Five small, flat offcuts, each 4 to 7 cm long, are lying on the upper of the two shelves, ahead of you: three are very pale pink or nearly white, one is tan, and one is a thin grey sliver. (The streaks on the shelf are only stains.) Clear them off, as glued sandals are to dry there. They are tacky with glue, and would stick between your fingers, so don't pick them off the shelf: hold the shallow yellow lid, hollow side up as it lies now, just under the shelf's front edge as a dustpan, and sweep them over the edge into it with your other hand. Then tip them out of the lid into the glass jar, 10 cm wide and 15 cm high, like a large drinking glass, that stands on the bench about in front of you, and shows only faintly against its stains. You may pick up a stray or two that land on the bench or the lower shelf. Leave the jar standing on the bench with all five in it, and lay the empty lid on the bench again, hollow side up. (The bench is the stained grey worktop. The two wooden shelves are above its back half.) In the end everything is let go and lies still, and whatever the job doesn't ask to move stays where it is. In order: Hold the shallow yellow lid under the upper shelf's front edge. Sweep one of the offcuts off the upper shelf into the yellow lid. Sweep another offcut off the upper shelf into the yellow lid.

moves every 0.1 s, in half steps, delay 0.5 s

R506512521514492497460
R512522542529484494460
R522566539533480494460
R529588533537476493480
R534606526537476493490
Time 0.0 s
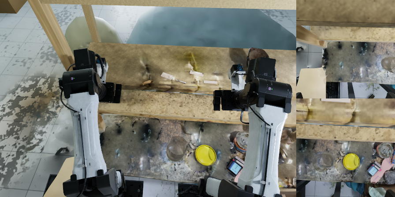C556 R570639339503588546600499495095 L459639349501588547600501494094

R536608528539476492500
R537604534543474490500
R539600535542474488500
R542596539544472483500
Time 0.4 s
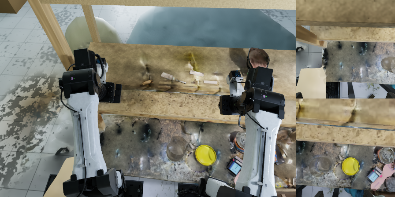C556 R573650341501586551600500498041 L459639349501588547600501494094

R546596540545472481500
R548602538543474481500
R550604535543474479500
R549606533541474480500
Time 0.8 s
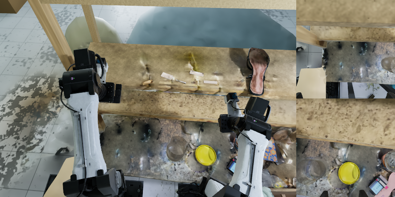C556 R579676339497582557600501504036 L459639349501588547600501494094

R549606531541474480500
R543614524538474485500
R538618517534474487500
R531622514531476492500
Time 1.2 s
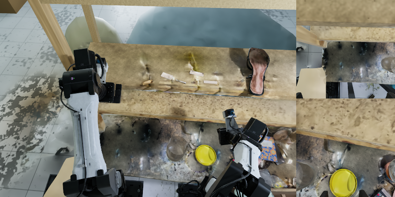C556 R585700339494575565599499510036 L459639349501588547600501494094

R531626512529478494500
R534616516529480494500
R531610510526482497500
R520588508522484500500
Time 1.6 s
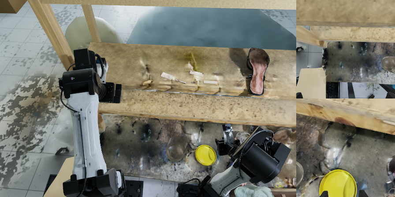C556 R590726337487571570599501517036 L459639349501588547600501494094

R511576504519488502500
R500552502513490506500
R494538499509492506500
R488516500507494507500
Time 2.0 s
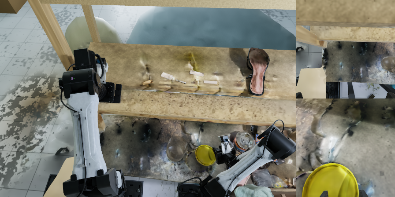C556 R594751336481566573597503522036 L459639349501588547600501494094

R481506498506496509500
R477502496504496511500
R479500496504496511500
R479500496504496511500
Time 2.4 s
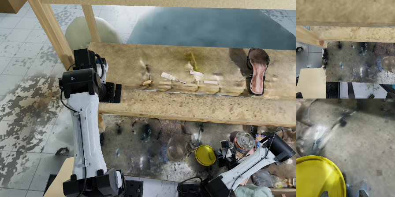C556 R600765337480562576597499526036 L459639349501588547600501494094

R477502494504496511500
R481502496502498510500
R485502497502498508500
R494498499
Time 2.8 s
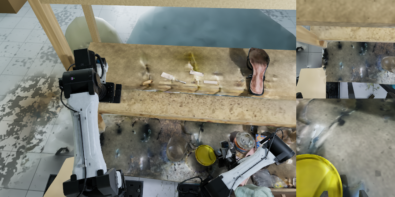C556 R600766337480561577596498527036 L459639349501588547600501494094

hold
hold
hold
hold
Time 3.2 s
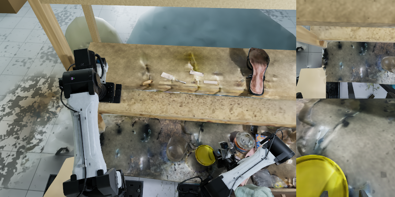C556 R598766337477559578596501528036 L459639349501588547600501494094

R506510509
R509520517500502498500
R506526521
R500526520
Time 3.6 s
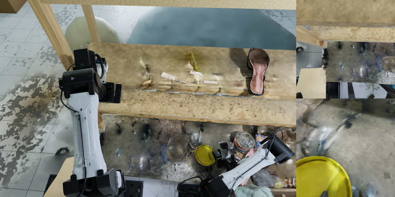C556 R597766337476558578596502528036 L459639349501588547600501494094

R499526516
R502528510
R503530504
R505528503
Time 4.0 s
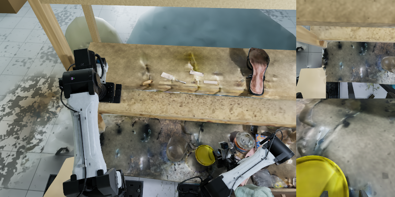C556 R599768338476558578596502528036 L459639349501588547600501494094

R503524504
R503524504
R502516502
R503510504
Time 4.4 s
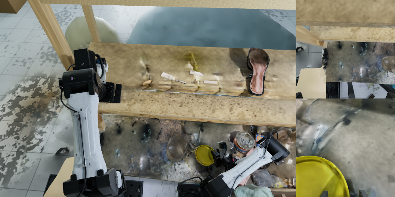C556 R598772339475557578596503528036 L459639349501588547600501494094

R504510501
R502508502
R502510500
R502510500
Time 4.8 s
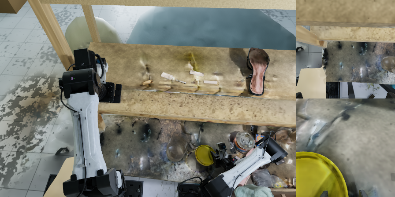C556 R598775339476557579596502528036 L459639349501588547600501494094

R502508502
R502508500
R500508498
R502508498
R501508496
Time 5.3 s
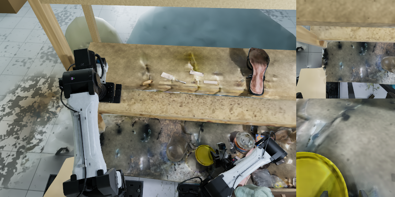C556 R598775340476556579596502528036 L459639349501588547600501494094

R502506498
R502506498496500499464 L500500500500500500460
R502506498496500499464 L500500500500500500460
R504506497495500497485 L500500500500500500460
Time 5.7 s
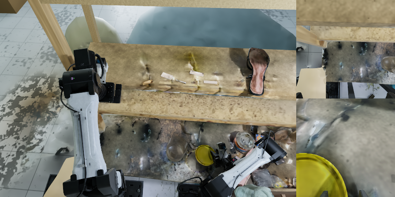C556 R598775340476556579596502528036 L459639349501588547600501494094

R506506497 L500500500500500500464
R505506495 L500500500500500500473
R506506497 L500500500500500500491
R506506497
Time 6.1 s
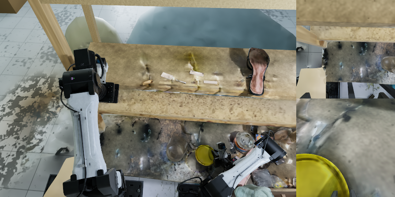C556 R597775340475556579596503528010 L459639349501588547600501494066

R505506495
R505506495
R505506495
R505506495
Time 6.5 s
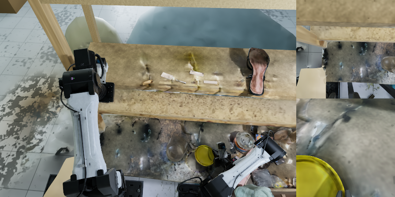C556 R597775340475556579596503528005 L459639349501588547600501494021

R505506495
R505506495
R503500493496500499496
R501492494494500501496
R498464490493500503496
R496434491491500506496
R498388492493502505496
R505348505501502504496
R503326518506506501496
R494322523507508503496
R466334525503514507496
R446342527502518510496
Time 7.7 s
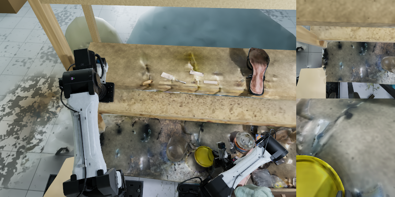C556 R596772338475561575596506526005 L459639349501588547600501494020

R417364522497522515496 L500498502
R403380523495526515496 L499496506504500499500
R393398517490528514496 L514496522508506498500
R390410513488532512496 L530494537510512498500
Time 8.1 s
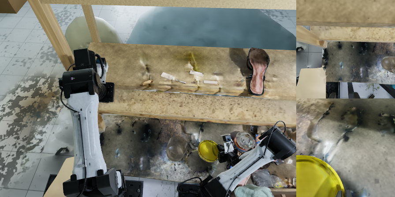C556 R596747339479562576597504524005 L459639349501588547600501494020

R398410518491532508496 L560498556514524497500
R400410519495532505496 L581502572513534495500
R402408521497532505496 L592502578515538495500
R403404523499530504496 L595502579515538493500
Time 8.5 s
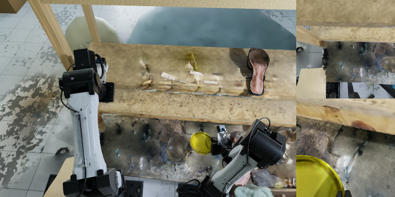C556 R579727342481565574598507518005 L459639349501588547600502494020

R402394531503530506496 L597498579517540493500
R399384538507528505496 L596494577519540492500
R391380537507524507496 L589488570519538494500
R387378538508520509496 L582486564517534495500
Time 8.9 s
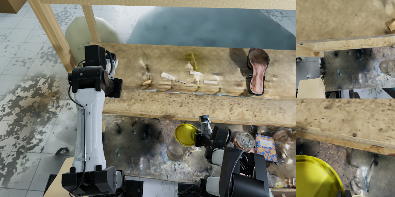C556 R558711346485566574599506515005 L468639357508586551598502482020

R393386537508516509496 L565484551513526495500
R400394532508514509496 L550486539511520496500
R421410525508510511496 L531486523509514496500
R435420523511506512496 L518486511507510497500
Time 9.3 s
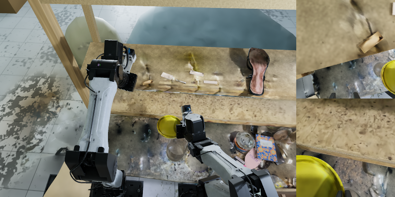C556 R535696351487565575599505513005 L482643367519584551593500464020

R470444516508506511496 L514484508506508497500
R488458511508504509496 L511486506506506497500
R499466506505504507496 L511486506506506497500
R497466507508502509496 L511488504504506497500
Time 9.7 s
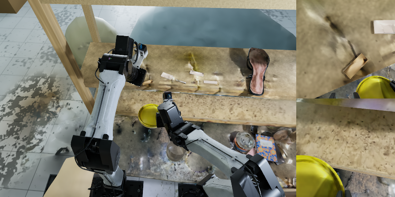C556 R514680357488563577599506511005 L490644374526582551589501454020

R496464509508500509496 L511488504504504497500
R494462509510500510496 L509492502
R494464509508500511496 L504498501
R495470507508500509496
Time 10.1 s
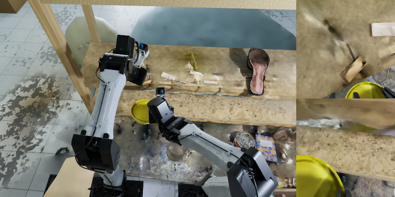C556 R509676359489562577599507509005 L491644375527581552588501452020

R497474505507500507496
R496482503505500505496
R498490502
R498496502
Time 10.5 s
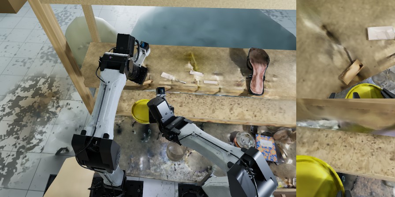C556 R509675359489562577599507509005 L492642376529580553587501451020

hold
hold
hold
R499500515500496500496 L509488545522482490500
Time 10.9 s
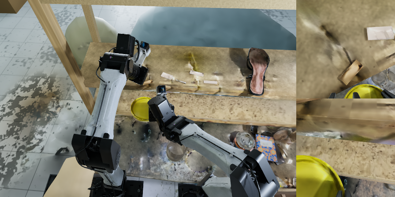C556 R509672359487560579599509509005 L492642376529580552587501450020

R500500531 L517476588547466481500
R506502552 L532506590547464479500
R512510563497500494496 L540524570541466480500
R511518555496500491496 L527522554530476486500
R508518543496498491496 L511516545521484492500
R505516524497498493496 L495506536515488495500
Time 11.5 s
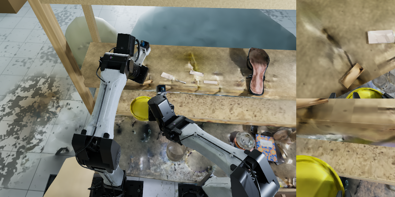C556 R508671360486559580599511509005 L493642379529577556588502452020

R503516514497498494496 L490520524509490496500
R499516506497496494496 L488544511500490500500
R498518502497496493496 L486554503496490501500
R500518502495496493496 L484540489496490501500
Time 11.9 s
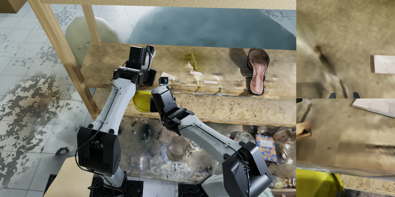C556 R511670369488558580599512506005 L501652387528568567592501461020

R500520502495498493496 L483528475496490501500
R500518502497498494496 L483514444498492500500
R502514500 L481514412494492501500
R502508500 L478518398490492502500
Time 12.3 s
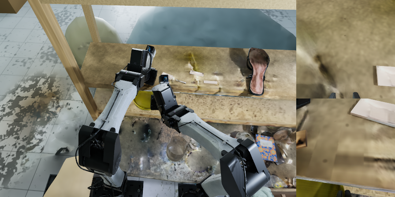C556 R511669371488558580599512506005 L502654390528565571593501462020

R502506498 L481522400488492502500
R500506498498498498496 L483508422489492504500
R495506497498496500496 L482496438489492504500
R509506494498492500496 L495466483493490503500
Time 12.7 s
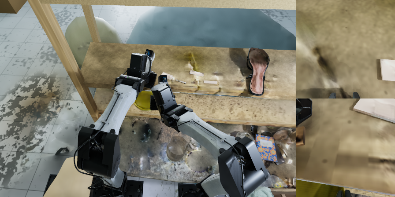C556 R511671372488559580599510507005 L500656387527564572593501463020

R523506492498488498496 L506438521500488500500
R571506486498492498496 L538440558504490499500
R608496479 L561476574500490500500
R612484480505500503496 L575518573492492502500
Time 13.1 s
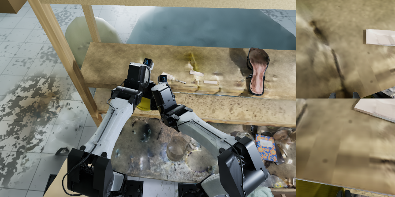C556 R511671372488560579599509508005 L499656374527565571593501464020

R593482484505502503496 L577530573491492504500
R544490487 L571512572496492501500
R510500488500496502496 L569494570502494500500
R496502489 L540502558504494497500
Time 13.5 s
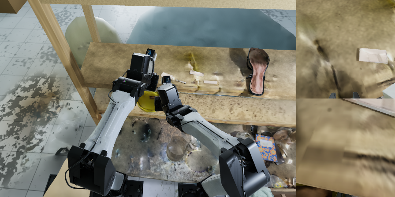C556 R518674371487562577599508509005 L504646379527563573594501465020

R494500489 L515520546504492499500
R494498489 L493538526500490500500
R494496491 L491538518502492500500
R496496491 L489544508500492500500
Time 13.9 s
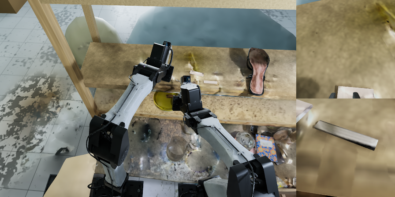C556 R534672371491560579600509504005 L519649392527566570593501463020

R495494493 L487550505498492502500
R495496495 L484534493498490502500
R495500497 L483518485500490500500
R497502496 L481510455498490500500
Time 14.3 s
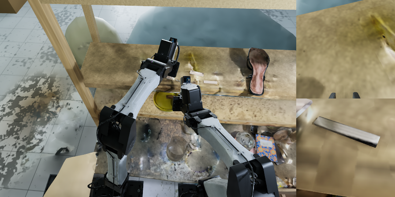C556 R534672370491561579599509505005 L525651398529564571593501462020

L476512427496490503500
L474514405493490503500
L476514399493490503500
L477514403493490503500
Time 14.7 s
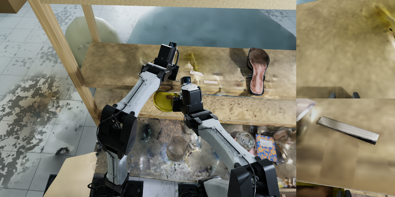C556 R534671370490560579599509506005 L525656399528564571593501463020

L475514405494490503500
L474518409491492506500
L473522414489492506500
R498500500500498500496 L474510430489494508500
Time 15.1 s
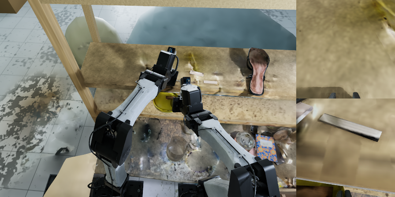C556 R534672369490560579599509506005 L523656390527564572593501464020

R496500499500496500496 L474496442489494508500
R504502497500492500496 L490466480495494505500
R511502496500488498496 L505438513500496500500
R546502493500492498496 L536438550504498497500
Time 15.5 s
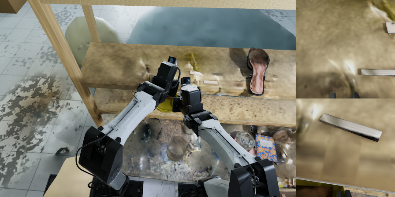C556 R534672369490560579599509506005 L523656376527564571593501463020

R576500493 L560476566502502500500
R582500494500502498496 L569516564496504503500
R568502493500502498496 L572526555494506503500
R536506495 L548520548
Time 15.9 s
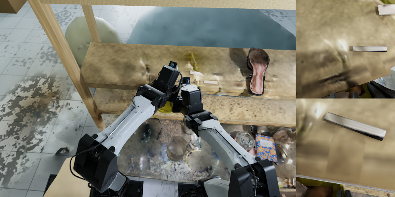C556 R533672369487560579599510508005 L522654370527567569593502462020

R515510495496498499496 L522518541504500499500
R504508497 L501528524
R504508497 L497534515
R504508497 L493544507500498502500
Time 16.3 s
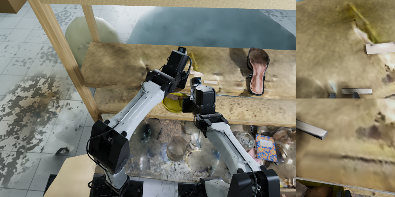C556 R545671368489559580599510506005 L533648382529565570592501461020

R506508497 L489548504496496503500
R506508497 L486532490498494502500
R504506497 L484522479498492502500
R504506499 L481514445500492502500
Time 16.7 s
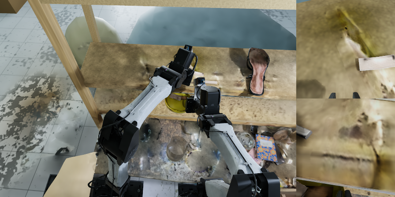C556 R547671368489559580599510507005 L538651387531564570591500459020

R504504499 L473514412496492503500
L471518392493494505500
L473522393489496508500
R494502499500496500496 L472510420488494511500
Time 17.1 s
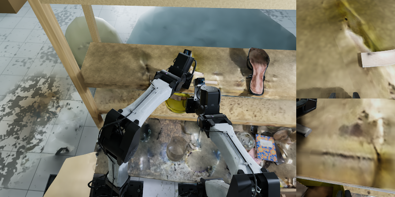C556 R547671368488559580599510507005 L538656387531565569591500459020

R489502498500492500496 L470498439488494511500
R505502495500488500496 L502492459484498513500
R523502492500484500496 L535484469484504513500
R565502487500486500496 L569476478484510513500
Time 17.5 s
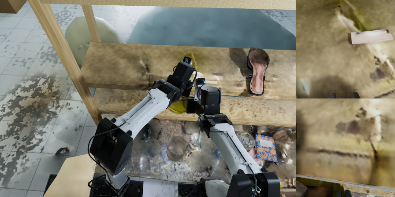C556 R548672368489560579599510507005 L537656376532564570591501458020

R592502482500488500496 L575494479481512516500
R613500482502492500496 L572504482479512518500
R615496484502494500496 L572502480479512516500
R597494494502496502496 L569490489485510509500
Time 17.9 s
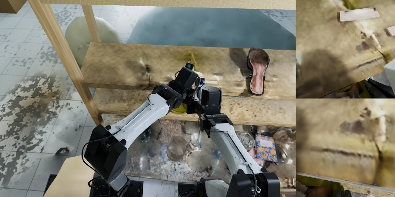C556 R548672367486560579599510510005 L538655367531569566590502456020

R580490501502498502496 L566484495491508504500
R538486505 L533498494493502505500
R507486507502492502496 L507510493493498507500
R491488508502492502496 L488522488492496510500
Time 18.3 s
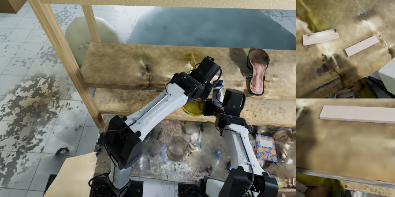C556 R568673365489560579599510507005 L555649367535572560585502447020

R491490508502494502496 L486518490493496507500
R493492507 L489514494495496505500
R495492507 L491510496496496503500
R495492507 L493510497
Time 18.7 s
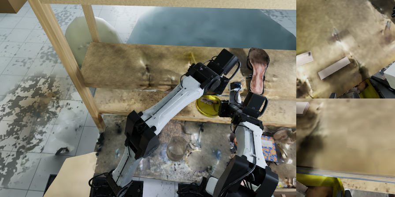C556 R582673363491561579599510503005 L567644368539573556582501442020

R497494507 L493508497
R496498503 L494508499
L494506499
L496498499
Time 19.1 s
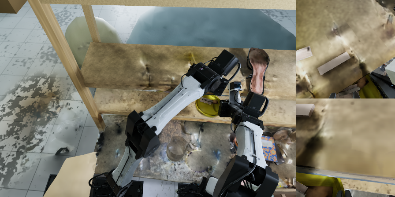C556 R582672363490560579599511505005 L566645367538575555582501442020

L496494501
L498492500
L498492500
L498492500
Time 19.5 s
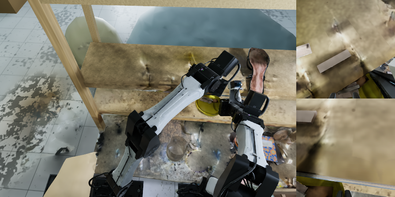C556 R581671364489559580599511506005 L565647366536576554582501443020

L500492500
L500492500
L500492500
L500492500
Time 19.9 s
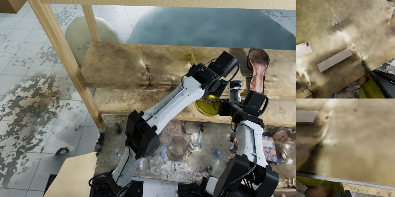C556 R581671364488559580599511506005 L565648367536576554582502443020

L500492498
L500492498
L500492500
L500494500
L500496500
L500496500
L500496500
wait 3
R502500502 L519494537511504492500
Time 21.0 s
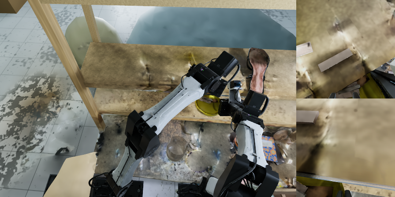C556 R581671364488559580599511506005 L565647367536576554583502444020

R503500504500502500496 L539488574521506484500
L543502606525506481500
R501500504 L541526627521504484500
R503500504 L530554614513502491500
R503500504 L525566589506502497500
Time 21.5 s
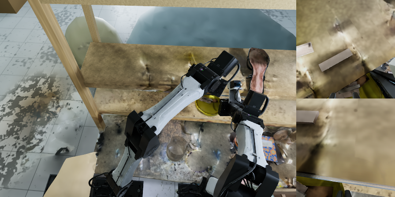C556 R581671364488559580599511506005 L565646367536575555583502444020

R505500503 L522558551
R505498503 L520550529
R505498503 L514558520
R502496502 L507566513496502503500
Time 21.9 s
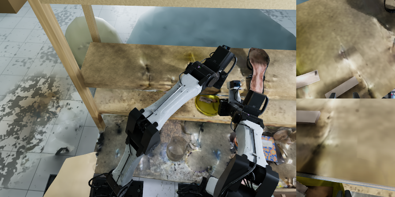C556 R581671364488559580599511507005 L569645379542566563583501444020

R502496502 L503544504
L501516494502498498500
L495512464
L491512441
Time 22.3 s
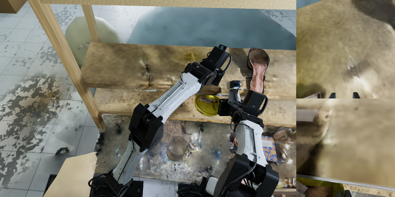C556 R581672364489560579599511506005 L570651386542564564583501444020

L491514422
L496514415496498501500
L493520424493498503500
L489526433491498506500
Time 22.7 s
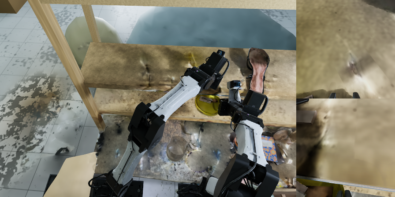C556 R581672365489560579599511506005 L570656386542564564583501444020

L486516448489500508500
L483504454490500510500
R502498502500502500496 L487476494491500508500
R504498501500504500496 L490448531496498503500
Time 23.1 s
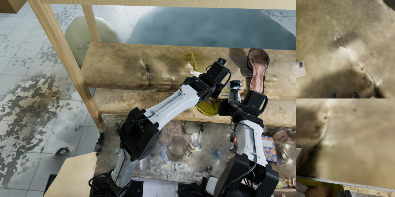C556 R581672365489560579599511506005 L569656373542564564582502443020

R496500503500508500496 L479450579500492498500
R489500504500510500496 L464496611496488503500
R456500506500508500496 L447556626488486512500
R430500505500504500496 L449578626485488515500
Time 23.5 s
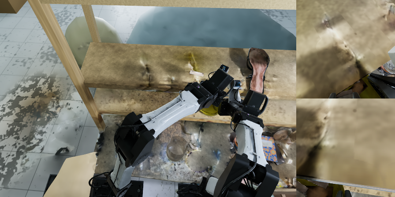C556 R581672365489560580599511506005 L568656365542567561581503442020

R424504498500500500496 L463560615488492511500
R436508494500498500496 L474532607494494503500
R468510494 L490532585498498500500
R486510492 L500550565498500500500
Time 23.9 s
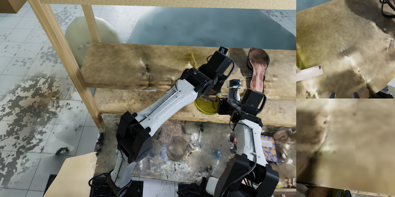C556 R580671366491560580599511503005 L564641376542561567585500447020

R498510492 L507572537494504503500
R498510490 L513576526494504503500
R498510490 L510578518494504503500
R496512489 L505570517
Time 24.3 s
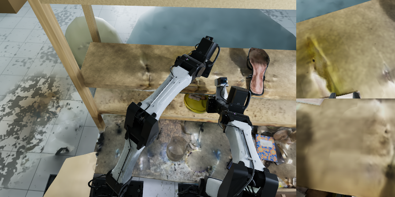C556 R568670368488559580599510507005 L557645396535563570589501455020

R496508491 L503546504498500500500
R497504496 L500518492504500497500
L494510456502498498500
L488510429
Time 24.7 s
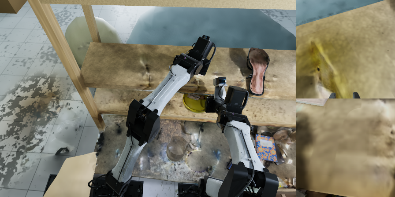C556 R567670368490559580599510505005 L557650400534564570590501456020

L490512408496498501500
L495514401
L496516405496498501500
L492518406494496501500
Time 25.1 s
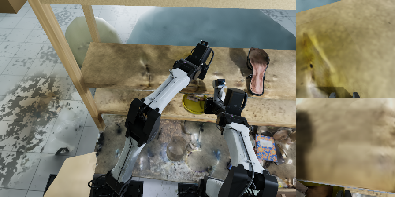C556 R567672366490560580599510505005 L557656400533564570590501456020

L490524414493496503500
L486530419491498506500
R495504497498496498496 L490516439491502508500
R493506495496492499496 L495502452489504508500
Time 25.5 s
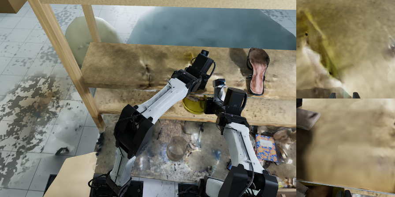C556 R567671367490559580599510505005 L555656384534564569589502455020

R482510471497478494496 L458484471489504508500
R471512446496466491496 L415464484489502506500
R464506417508448480496 L373446484487498505500
R465496401519436472496 L338448484485492505500
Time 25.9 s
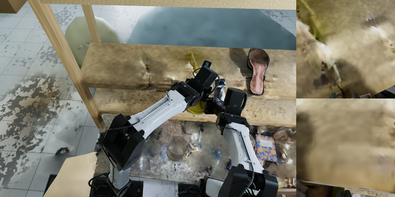C556 R567671367490559580599510505005 L554655370534564569589502454020

R475540421521426471496 L328480466476488511500
R482586447519420474496 L331512449466488515500
R486642472507420482496 L335532438460488516500
R489664486502420489496 L337536436458488516500
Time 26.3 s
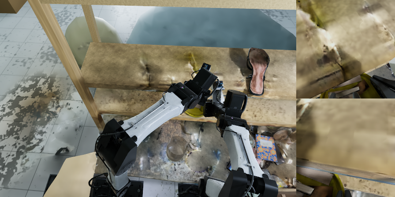C556 R565672363485560579599507513005 L548651365534567566588502453020

R491658498504426489496 L340532433460488514500
R497642505508430488496 L344526432460490512500
R496624513509438484496 L345520436463488509500
R498614521509446482496 L348512442465488507500
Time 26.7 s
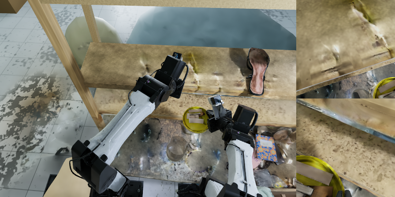C556 R564679351470556577591493540005 L520640363526570566593500463020

R489590514505458485496 L362502451471488506500
R480578504500468490496 L378496458476488503500
R481546498497478496496 L409500471482492499500
R488524492496488501496 L431504483484492499500
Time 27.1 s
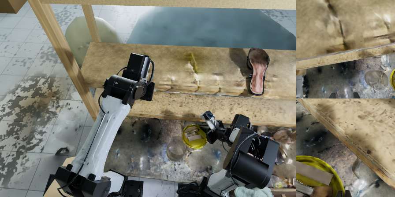C556 R564710349449565557573499568005 L491641356513580559597501477020

R493508493496494503496 L468512494485500497500
R492506491495496505496 L492514500487504494500
R492506489495496507496 L504516501491506494500
R491506487493496507496 L507514503491506494500
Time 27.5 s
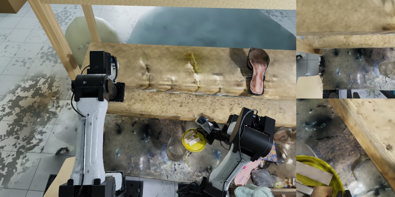C556 R563725352444568548559492581005 L465638350501585553600503492020

R489506488493496507496 L505512503493504493500
R489506488493498507496 L505512503493504493500
R491504487493498507496 L503510504493502495500
R492502491495498507496 L502506502
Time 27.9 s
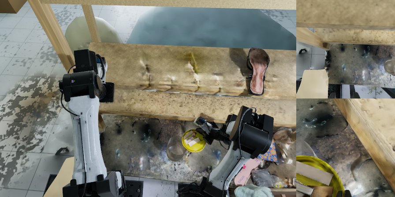C556 R563726352444568547556490582005 L458637349498587550600504496020

R495498495
R498496498
hold
hold
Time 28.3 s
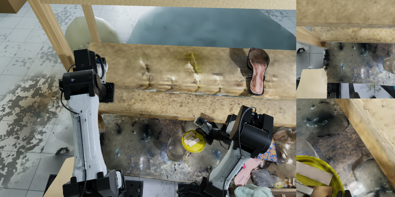C556 R563727352443569545555491583005 L459638349500588548600502495020

hold
hold
hold
hold
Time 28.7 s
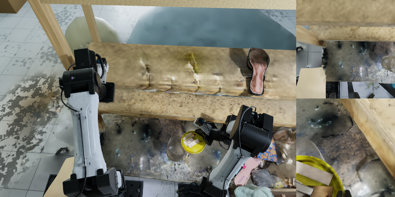C556 R562727351441568543555494584005 L459639349502589546600501494020

R514502499500504488496
R528506499497506476496
R528500497494508458496
R526492497491510445496
R518482497491510434496
R514482499491512431496
R515484495489516425496
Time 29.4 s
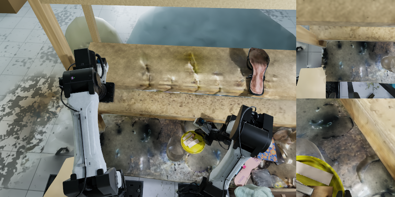C556 R562727351441568543555494584005 L459639349502589546600501494020

R519484492489518423496
R519476492492520418496
R519472492493522414496
R515470491495522409496
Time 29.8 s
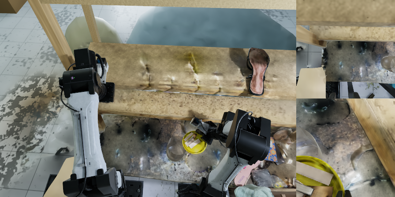C556 R562725350458581542552483584005 L459639349502589546600501494020

R512470489498522407496
R506464497502520404496
R499460506508518403496
R493470507508516403496
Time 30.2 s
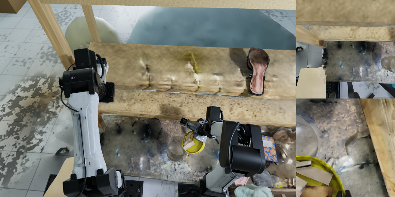C556 R558722350487592538542470586005 L459639349502589546600501494020

R493476503508514405496
R496478501508512407496
R494476501509508409496
R492474502510504413496
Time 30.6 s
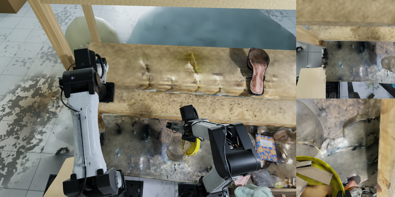C556 R551720348524591534525461589005 L459639349502589546600501494020

R488472502510500417496
R491472504510498423496
R489470506508496427496
R488478511506492438496
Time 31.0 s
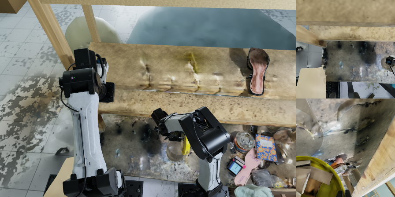C556 R543722349557576532507457590005 L459639349502589546600501494020

R484484513506490446496
R488486512505488462496
R492486514504486477496
R497474517504486497496
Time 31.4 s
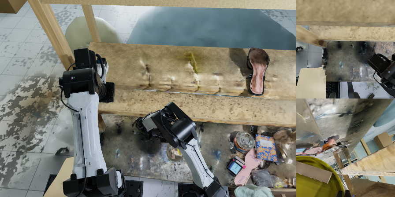C556 R537725350579553530494458591005 L459639349502589546600501494020

R496468523502484512496
R501448524503482538496
R502428530508482562496
R511418535510484584496
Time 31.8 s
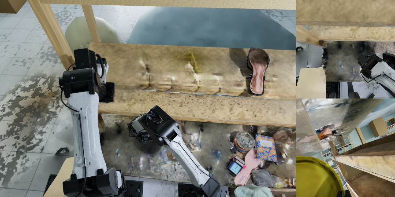C556 R533728351587539529488459591005 L459639349502589546600501494020

R515422536510482596496
R520440529510480604496
R523452524511476610496
R523466524516476613496
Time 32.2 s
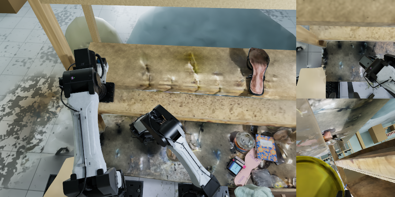C556 R534726350582548531488461591005 L459639349502589546600501494020

R523474522520476612496
R524490520523478610496
R524498518525480609496
R536508528530488600496
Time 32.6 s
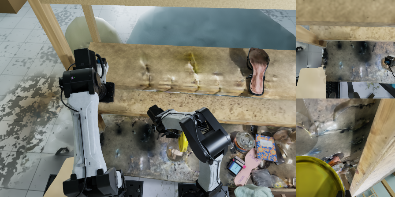C556 R541714350548581533510457590005 L459639349502589546600501494020

R546514538534496591496
R572528523536518570496
R597530506537538554496
R615526494539552541496
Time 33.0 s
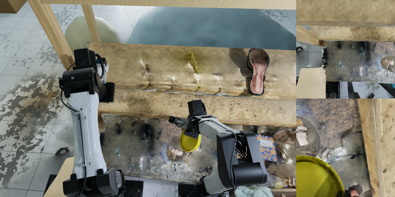C556 R553713350498593537535467587004 L459639349502589546600501494020

R624532486536558538496
R626542486533560534496
R625548484530560531496
R605568486525550524496
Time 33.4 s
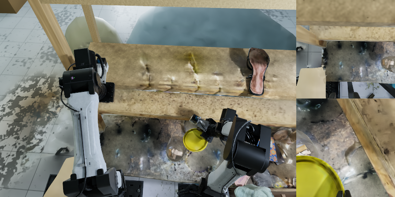C556 R565720350463580547559481579004 L459639349502589546600501494020

R591582488520542519496
R567598497516528509496
R547606503513518502496
R523614504508510498496
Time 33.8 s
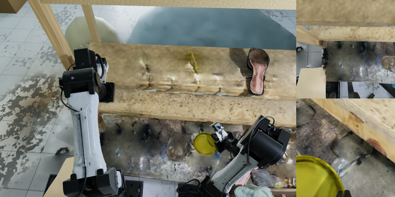C556 R585729345467565568585489552004 L459639349502589546600501494020

R511618504504506499496
R505596503
R505576503502502498496
R507548503
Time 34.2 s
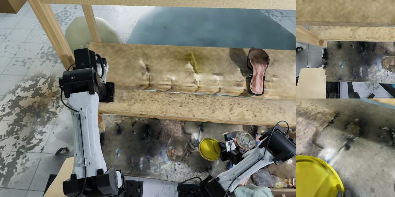C556 R597747340475557578595500531004 L459639349502589546600501494020

R502536502
R500528500
R498524498500502500496
R495520497
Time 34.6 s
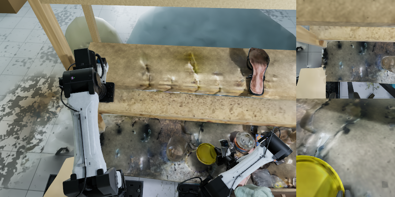C556 R598766340475556579596502529004 L459639349502589546600501494020

R495518495
R495512495
R495510495
R495510493
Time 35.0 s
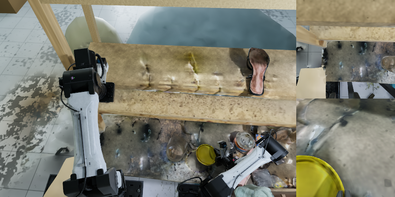C556 R599773341476556579596500529004 L459639349502589546600501494020

R495510493
R497510494
R497510493
R499508494
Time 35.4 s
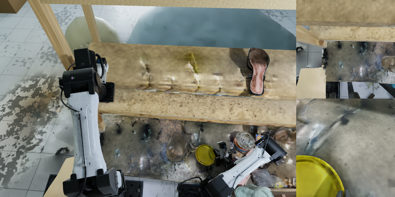C556 R599774341475555580596501529004 L459639349502589546600501494020

R499508496
R499508496
R499508494
R501506494
R499506494
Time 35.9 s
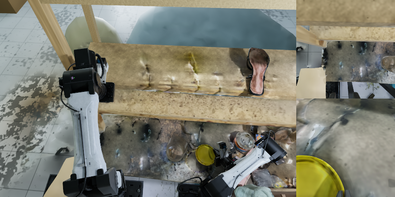C556 R599774341475555580596502529004 L459639349502589546600501494020

R497504494496502501540
R497502494496500501540
R495488495496500503528
R493476495497500505500
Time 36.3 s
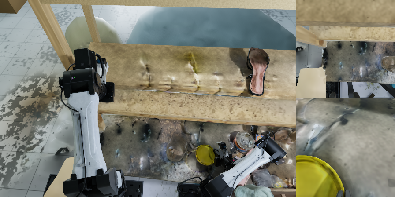C556 R599774341476554580596501528004 L459639349502589546600501494020

R488450490495498507500
R495424493495498507500
R511392496
R521378494
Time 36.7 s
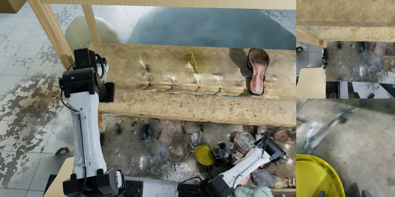C556 R599775341477555580596500528043 L459639349502589546600501494020

R524382489
R518392486504498499500
R517412493506498499500
R513426495506498499500
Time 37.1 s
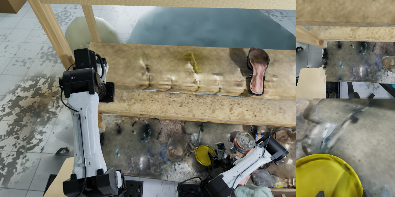C556 R594770338473557578596506528044 L459639349502589546600501494020

R506450501
R500464502
R501474504506498501500
R501474506506498501500
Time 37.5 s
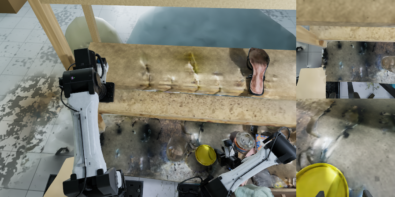C556 R599754336477558578596502527044 L459639349502589546600501494020

R503474507506500501500
R506474509506500501500
R505476507506500501500
R503482507
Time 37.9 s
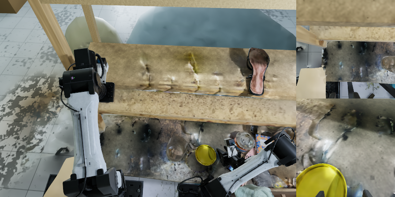C556 R599749335477558578596502528044 L459639349502589546600501494020

R501490504
R498496500
hold
hold
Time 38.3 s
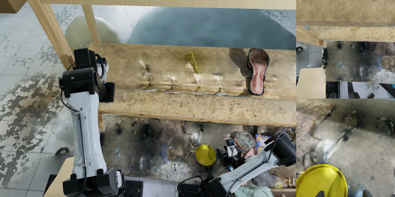C556 R599748335477558578596501528044 L459639349502589546600501494020

hold
hold
hold
hold
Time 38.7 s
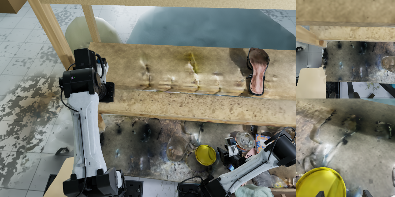C556 R599746336476556579596501528044 L459639349502589546600501494020

hold
hold
hold
hold
hold
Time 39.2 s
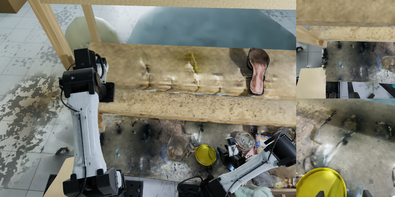C556 R599746336476556579596502528044 L459639349502589546600501494020

hold
hold
hold
hold
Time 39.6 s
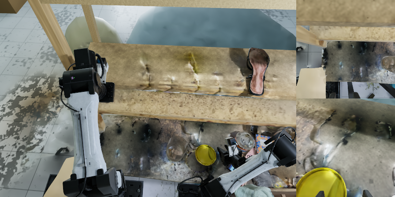C556 R599746336476556579596502528044 L459639349502589546600501494020

done
